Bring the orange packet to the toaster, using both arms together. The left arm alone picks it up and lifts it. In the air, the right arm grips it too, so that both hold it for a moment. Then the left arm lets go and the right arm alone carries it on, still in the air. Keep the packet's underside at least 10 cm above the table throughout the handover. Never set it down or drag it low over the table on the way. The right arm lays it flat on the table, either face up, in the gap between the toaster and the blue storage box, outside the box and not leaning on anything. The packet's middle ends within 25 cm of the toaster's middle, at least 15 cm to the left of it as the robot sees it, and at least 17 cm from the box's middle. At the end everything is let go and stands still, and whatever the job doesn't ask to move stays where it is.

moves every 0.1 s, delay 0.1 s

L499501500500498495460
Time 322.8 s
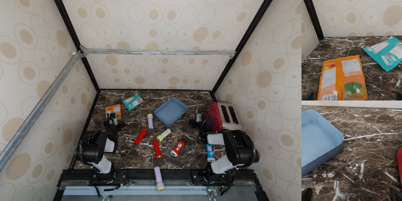C551 R597710380500548588600498501093 L444699375487518598599508512093

L499502499501497491460
L497504499501494483467
L495506498501492478487
L495508497501491474493
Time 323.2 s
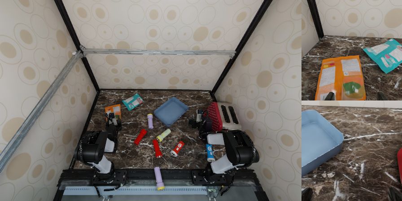C551 R597710380500548588600498501093 L443699375486518597599499515044

L495510496500491472500
L494513495499491471500
L494514494499491471500
L493513494499490471500
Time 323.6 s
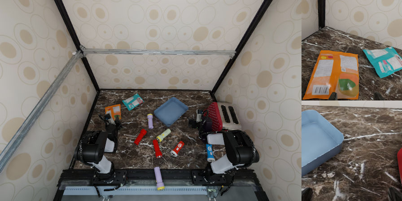C551 R597710380500548588600498501093 L442700374483520596594474522041

L493513494500490471500
L492513493500489471500
L491512493500489471500
L490513492499489471500
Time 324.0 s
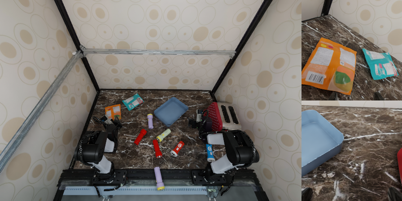C551 R597710380500548588600498501093 L441703373482524595582449528041

L490513492499489471500
L491513493499490471500
L493515493499490471500
L494515494499491471500
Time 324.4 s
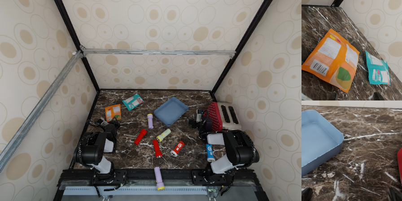C551 R597710380500548588600498501093 L438705372479529594562430535041

L495514495499491470500
L495513495500491470500
L496512496500491470500
L497511498500491471500
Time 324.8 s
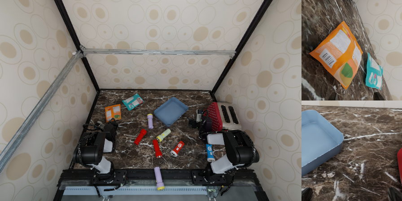C551 R597710380500548588600498501093 L436709371479534592537416540041

L498510499500491471500
L499509502500491471500
L499507504501491470500
L499505504501493478500
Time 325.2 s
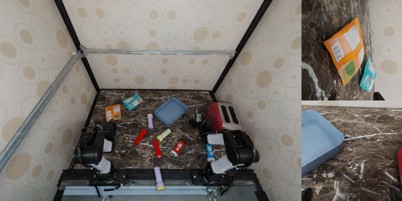C551 R597710380500548588600498501093 L436711371482539590509409541041

L499505502500496486500
L500505500499498493500
L499505500498499496500
L499505500498499497500
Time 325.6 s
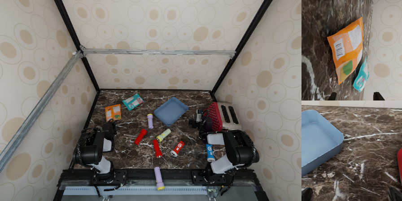C551 R597710380500548588600498501093 L436711371483540590495408539041

L499505500498499498500
L499504500
L499503501
hold
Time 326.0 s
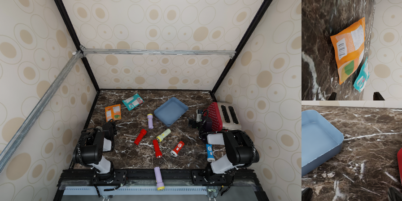C551 R597710380500548588600498501093 L436712371483541590493409540041

hold
hold
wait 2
L497506503
L493513506
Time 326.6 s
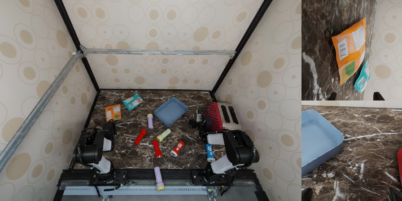C551 R597710380500548588600498501093 L435713371483542589493409541041

L493517510
L496512514503501501500
L499503518506501502500
L499497519507501502500
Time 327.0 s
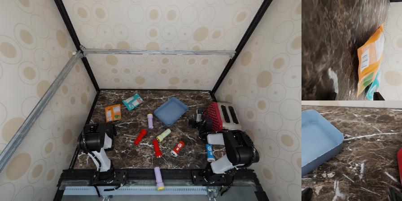C551 R597710380500548588600498501093 L433722373483547586491412546041

L498497518506501502500
L498500516504501502500
L498501517503501502500
L497503517
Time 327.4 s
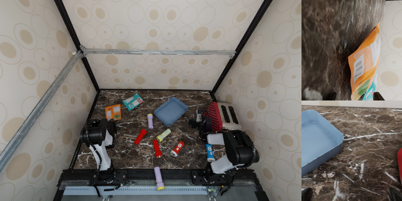C551 R597710380500548588600498501093 L433723379483543589491410542041

L497503516
L497503513
L498503510
L499504506
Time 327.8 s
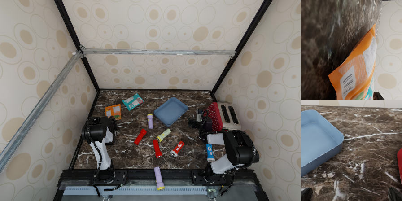C551 R597710380500548588600498501093 L431722385482540590491408539041

L499504505498501501500
L499504505497501501500
L499503506
L499502507
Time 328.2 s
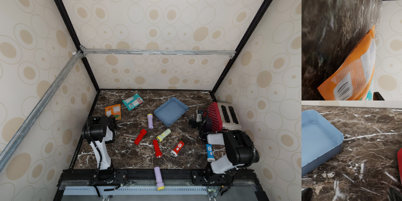C551 R597710380500548588600498501093 L431722388482541589491409540041

L500502504
L500502501499501502495
L500503499499501502495
L500503499499501502490
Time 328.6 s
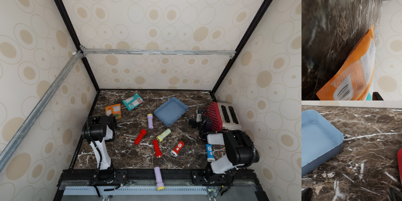C551 R597710380500548588600498501093 L431722389482542589491409541037

L500502499499501502490
L501501499499501502490
L501500499500501501490
L501500499500501501490
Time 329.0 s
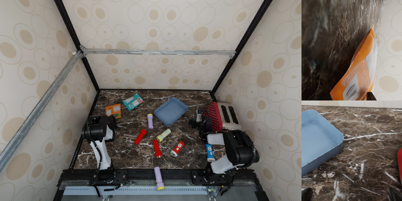C551 R597710380500548588600498501093 L430723389482542589492409541024

L501501499500501500490
L501503498499501500490
L501504498498500500491
L501504498498500500491
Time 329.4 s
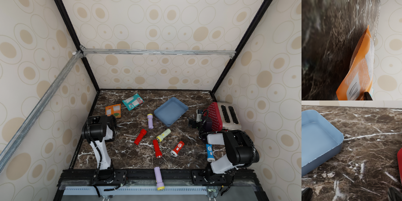C551 R597710380500548588600498501093 L430722390482540590493408540017

L501504498498500500495
L501504498498500499495
L501504498498500499495
L501504498498500499505
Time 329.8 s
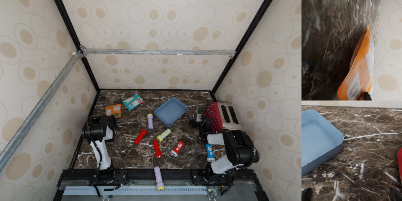C551 R597710380500548588600498501093 L430722390482540590493409540016

L501504498
L501504498
L500504498
L501503498
L500503498
L500503498
L500503498
L500503498
L500503498
L500503498
L500503498
L501502499
L501502499
L500502498
L500502499
L500502499
L501502499
L500502499
L500502499
L500502499
L500502499
L500502499
L500502499
R496498499502498497472 L501488499
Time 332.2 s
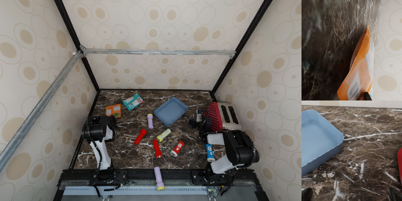C551 R597710380500548588600498501093 L430722390483541590492409540016

R492496498505495493472 L501474499
R487492497507493490485 L502461499
R484488498510491488500 L503451502
R484484500512491487500 L503439507507500502500
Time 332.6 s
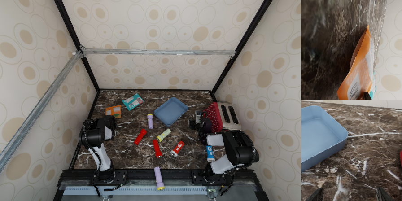C551 R595711378498547588600494506065 L431719386484549586491413548016

R489484502511494489500 L501443513511499503500
R488483502511493489500 L504435519514504503500
R487483501511493487500 L508429522515510503500
R489486501509494490500 L506432522517509503500
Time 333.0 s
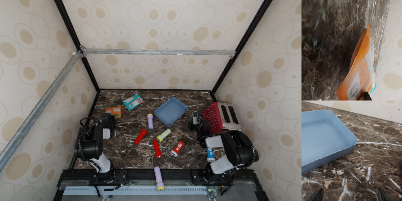C551 R591709377495541591598483513065 L433714383486556582491417555016

R489486501510494490500 L507425524519511503500
R486484500512493488500 L512427522518515503500
R480483496513490485500 L518422521518519503500
R484485498511492488500 L515427522520516504500
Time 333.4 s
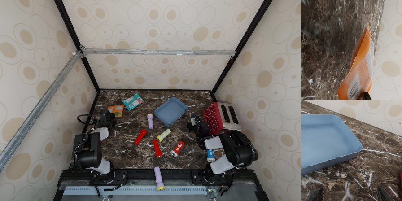C551 R587707376491535593594472519065 L437705383498557582495418557016

R490485501510495491500 L510435522520512505500
R487483500511494489500 L516440519519515504500
R480482496513491485500 L525435519519520504500
R483485496511492488500 L520432522521516504500
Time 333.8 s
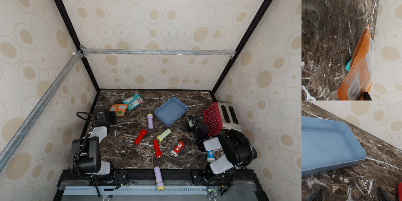C551 R582704375487529595588460524065 L443700382511558581501418558016

R491487499508496492500 L512434524523511505500
R489485499510495491500 L519440521522513504500
R482483496512492487500 L531442519521518504500
R482484496511492488500 L529441521522517504500
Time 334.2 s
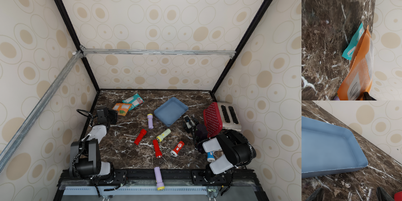C551 R578702373483524595582449527065 L448696382522557579507418557016

R482484496511492487500 L535440521524519503500
R482483496512492487500 L539443520524520503500
R482485495511492488500 L537445520524518503500
R482485495512492487500 L541447520524519502500
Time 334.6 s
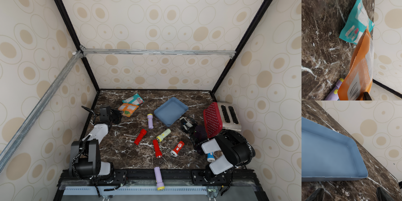C551 R573699372477519595572437530065 L459695381537556574515418555016

R482485495512491487500 L542450520523519501500
R482485495512491487500 L544453520523519501500
R482485495512491487500 L546457520522519501500
R480485494512490487500 L547460520522518500500
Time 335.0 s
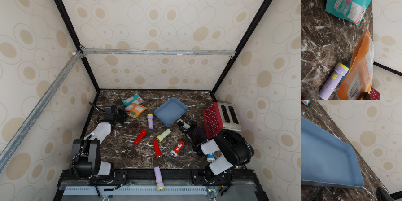C551 R569697370472514595561426529065 L472693379551554567524417550016

R479486494511489487500 L549461520522518499500
R484489495509492490500 L536458522522513499500
R485488495509492490500 L537457523523513498500
R483486495510491490500 L541455524524513497500
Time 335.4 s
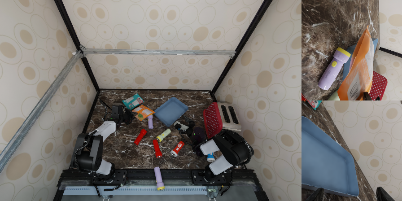C551 R564695369466511593549418528065 L484695377561555557531417547016

R481485495511490489500 L550458522524515497500
R484485496510491492500 L541458522523513496500
R484483496511491492500 L540455523524512495500
R483481497512491491500 L543454525524512495500
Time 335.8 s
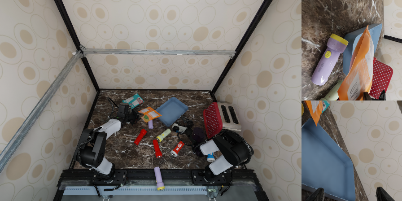C551 R561695368460511591538412527065 L495697375568556548537418543016

R481480496513489490500 L551454524524514494500
R484480498511491493500 L544455523524512494500
R485480499511491493500 L541456521523511493500
R485481500511492493500 L539455522523510493500
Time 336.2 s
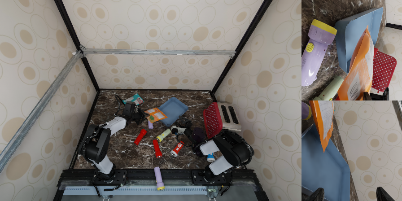C551 R558693366454509588528407524065 L506697375574555540541417538016

R485483500510492492500 L541454523523510493500
R486485500509492493500 L541455521522510492500
R487486500508493494500 L535457520521509492500
R489487500507494496500 L527459521520506492500
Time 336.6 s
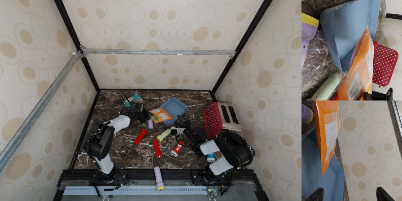C551 R556691366449508586519404520065 L515696375577554535544416532016

R488487501507495496500 L521459521520504493500
R486486502507495496500 L517459521520503493500
R485485502507495496500 L515459521520503492500
R484486502506495496500 L515460521520502492500
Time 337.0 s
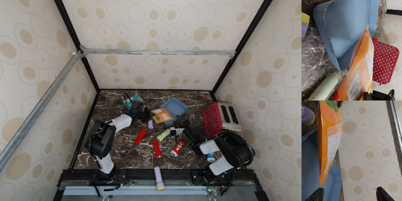C551 R554691366447507584514402517065 L517695375578553533544416531016

R485487502506495496500 L515460521520502492500
R485487502506495496500 L514460522520502492500
R488487501505496498500 L514461521519502493500
R490489501504496499500 L511466519517501493500
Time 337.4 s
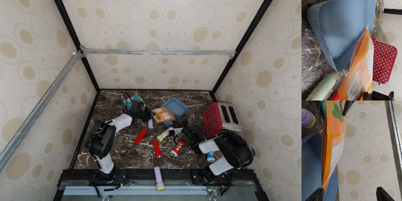C551 R551690366444507583509401514065 L519693376579551534544414528016

R492489501504497500500 L508474514514501494500
R493488501504498500500 L505481510511500495500
R494488502503498501500 L504485508508500496500
R494488502503498501500 L503489506506500497500
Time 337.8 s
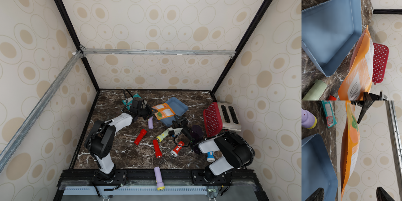C551 R550690366443507582507401514065 L520688379581545537541411520016

R495489501503498501500 L502492504505500498500
R497494500 L501495503503500499500
R498498499 L500498501
hold
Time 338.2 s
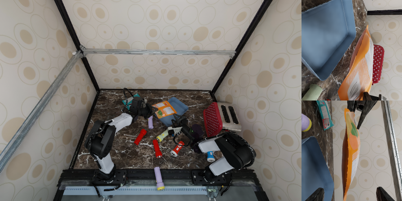C551 R549687367442505581508401511065 L521685380582542539539409515016

hold
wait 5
R495502505500501501500
R490503511
R484505518500501503500
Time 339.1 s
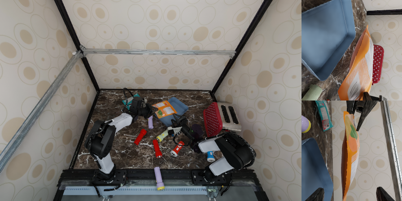C551 R547687367441504580508401511065 L521685380582541539539409515016

R485506521499502503500
R488505520499503504500
R494502514500503504500
R496502512500503503500
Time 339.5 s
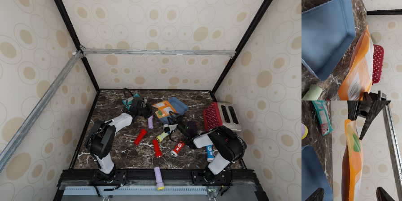C551 R541688373440504580509401511065 L521685380582541539539409515016

R497503511499503502500
R496503512499503502500
R496505511498502502500
R497509510497502501500
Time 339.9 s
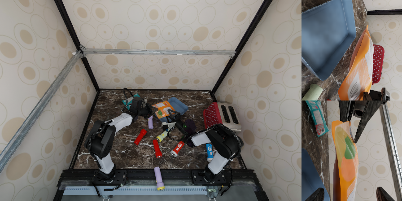C551 R539686376440501580510401509065 L521685380582542539539409515016

R497510509497502500500
R497510509497502500500
R498512508497502500500
R500513506496502500495
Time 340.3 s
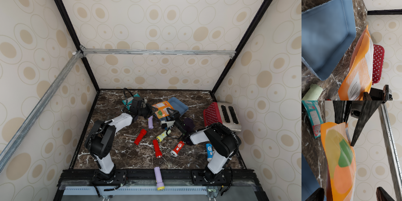C551 R538685378440500580511401508065 L521685380582542539539409515016

R501513504496502500495
R502511503497502500490
R502511503497502500490
R502511503497502500490
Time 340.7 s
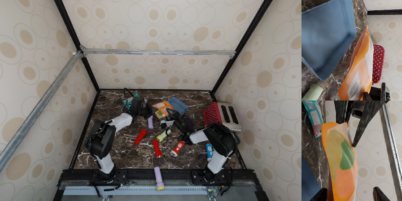C551 R537686379440501580511401509055 L521685380582542539539409515016

R502511502497502500490
R502508502497502500490
R502503501499502501490
R501501500499501501490
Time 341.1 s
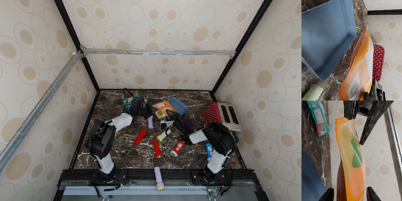C551 R538688379441503581511401511040 L521685380582542539539409515016

R500501500500500500490
R500500500500500500490
R500500500500500500490
R500499500500500500490
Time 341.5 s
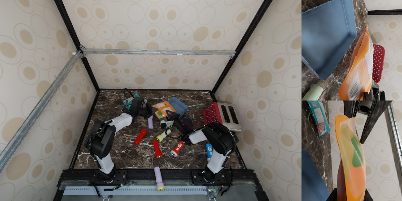C551 R538689379442503581511401512026 L521686380582542539539409515016

R500499500501500500490
R500500500501500500490
R500500500500500500490
R500500500500500499495
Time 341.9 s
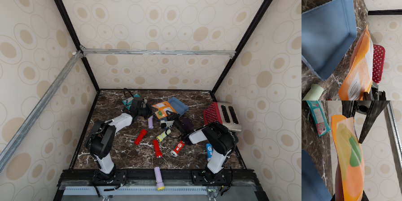C551 R538689379442503581512401512020 L521686380582542539540409515016

R500500500500500499495
R500500499500500499495
R501500500500500499505
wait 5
L501499500500500499535
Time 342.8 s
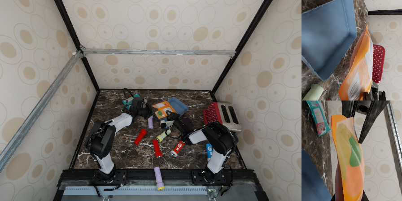C551 R538689379442503581512401512020 L521686380582542539540409515016

L500499500500500499535
R500498500 L499499500500500500520
R500494500 L497500499
R500492500502500503500 L488495494
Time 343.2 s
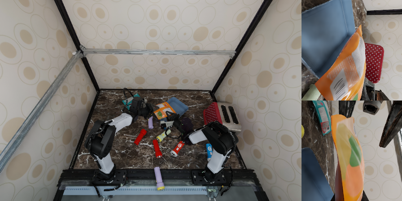C551 R538691379442506581509401514020 L521685380582541539539409515050

R500492500502500503500 L479491489
R513492497500503502500 L474489486499495501500
R525492495498507500500 L471490487499489501500
R538494491495510499500 L475496489498486502500
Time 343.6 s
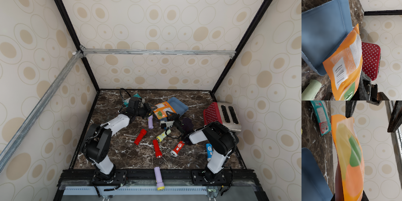C551 R539689379442505581510401512020 L517681377582539541537408514050

R546500492492512497500 L478501493497483502500
R546507493490512496500 L480503497497483502500
R545513492488512496500 L481504499497482502500
R545516491486512496500 L482501499498482502500
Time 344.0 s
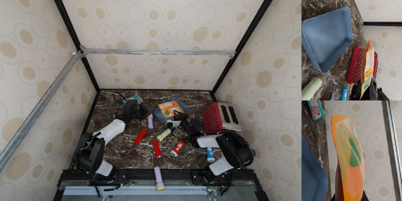C551 R552682376451505587511401512020 L510678374576540552535408519050

R544517491486512496500 L484499499498483501500
R545518490485512495500 L484499499498482501500
R545521489484512495500 L483501500498481502500
R544525489484511495500 L484504499498482502500
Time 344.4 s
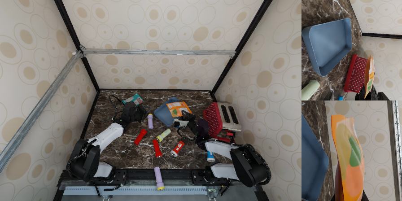C551 R566680373463511592510402516020 L507675373568539562531408524050

R543530488483512495500 L486506500498486502500
R543535488482512495500 L489508502497490502500
R540536487483511495500 L492509503497493502500
R539541488483512495500 L494509502497496503500
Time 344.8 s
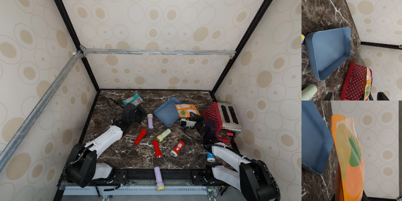C551 R580681371476521595511403524020 L504674372561539569528408527050

R536546488484512495500 L495509500498497503500
R532547488484512495500 L496509500498497503500
R528550490486512495500 L497508500498498502500
R523550492488511495500 L498508499498499502500
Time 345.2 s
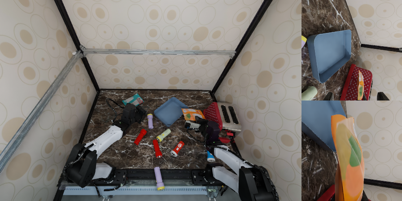C551 R591691368489533594511406534020 L503675373559540570528408528050

R520550494489511496500 L499506499
R515535496494509497500 L499505499
R511523499498507498500 L500503499
R508517501500506499500 L500502500
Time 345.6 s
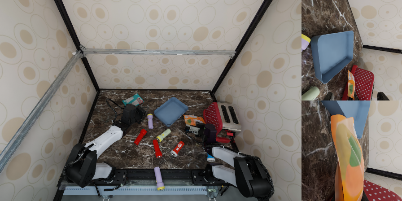C551 R596705365499544590510411544020 L503676373558541570529409530050

R506519501499506499500
R505518500499505499500
R503515499500504500500
R502512499500503500500
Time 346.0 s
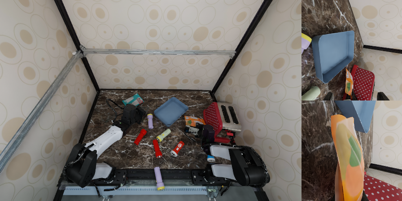C551 R598710365504546589511411545020 L503677372558542570529409530050

R501512499500503500500
R501512499500503500500
R501513498499503500500
R501512497499503501500
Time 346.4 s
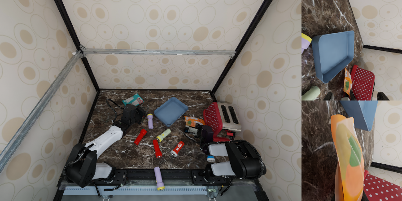C551 R598713366507545589511411545020 L503677372558542570529409530050

R500508497
R500507497
R500507497
R500508496
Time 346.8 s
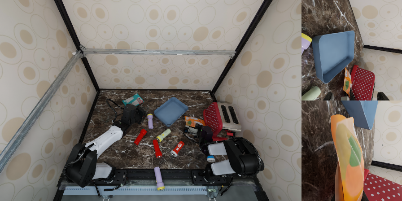C551 R599713366508544589512411543020 L503677372558542570529409530050

R499509496
R500509496497500500500
R499508496
R500505498
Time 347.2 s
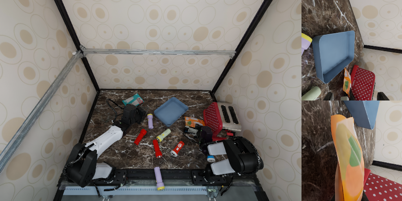C551 R599714366508545589512411544020 L503677372558542570530409530050

R500503498
hold
hold
hold
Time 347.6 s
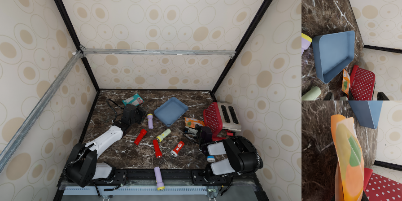C551 R599715365508546588512412545020 L503677372558542570530409530050

hold
R496503499
R492507498
R492509498
R495507499
hold
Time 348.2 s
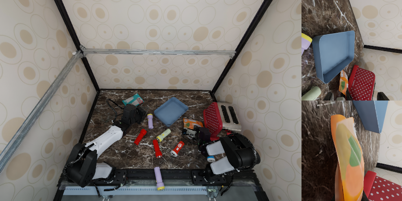C551 R596718364507547588512412546020 L503677372558542570530409530050

R500501500
R499501494499501501540
R496500488497501501540
R493498478494501502523
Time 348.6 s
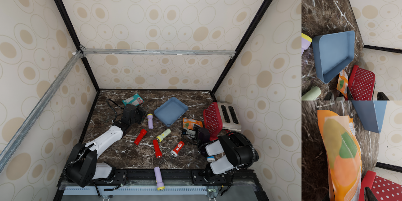C551 R595718364507547588512412546047 L503677372558542570530409530050

R492499471490501502500
R495503467489502501500
R498512464488502499500
R502510463487503498500
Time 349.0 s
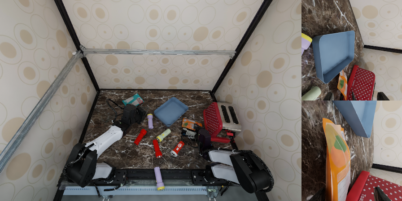C551 R591711358503544590516411543059 L503677372558542570530409530050

R505501465488503497500
R507484470490503497500
R507476473489503496500
R507469478488503495500
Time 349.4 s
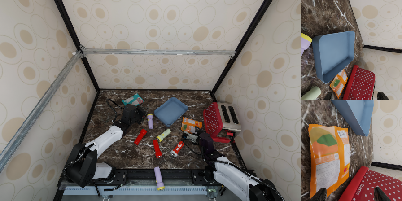C551 R590703351503544590517412543059 L503677372558542570530409530050

R507467480488502495500
R509487483488502494500
R509502486489502495500
R507513488490502495500
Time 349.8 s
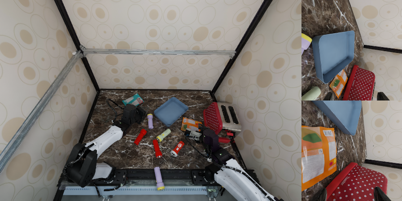C551 R590690348504547588517413545059 L503677372558542570530409530050

R505509492493501496500
R503503495496501498500
R503500497498501498500
R502498498
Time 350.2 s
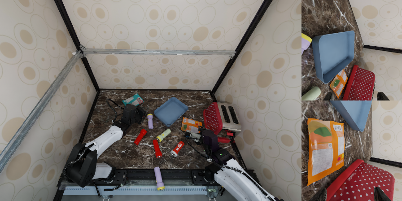C551 R591694345506552585515415551059 L503677372558542570530409530050

R501496500
R500496500
R500497501
hold
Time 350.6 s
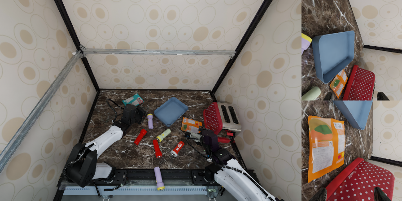C551 R592693345507553585515416552059 L503677372558542570530409530050

hold
hold
hold
hold
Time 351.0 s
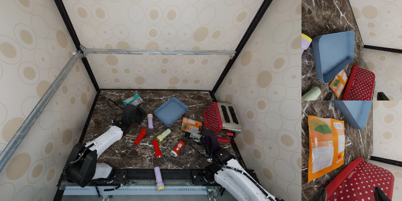C551 R592693345507553585515416552059 L503677372558542570530409530050

hold
hold
hold
hold
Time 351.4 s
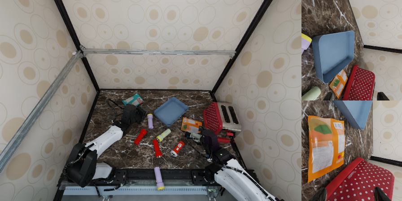C551 R592693345507553585515416552059 L503677373558542570530409530050

hold
hold
hold
hold
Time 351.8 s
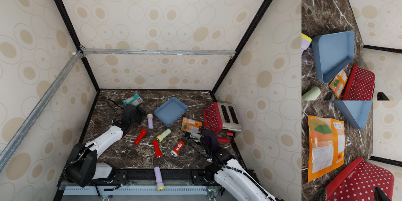C551 R592693345507553585515416551059 L503677373558542570530409530050

done
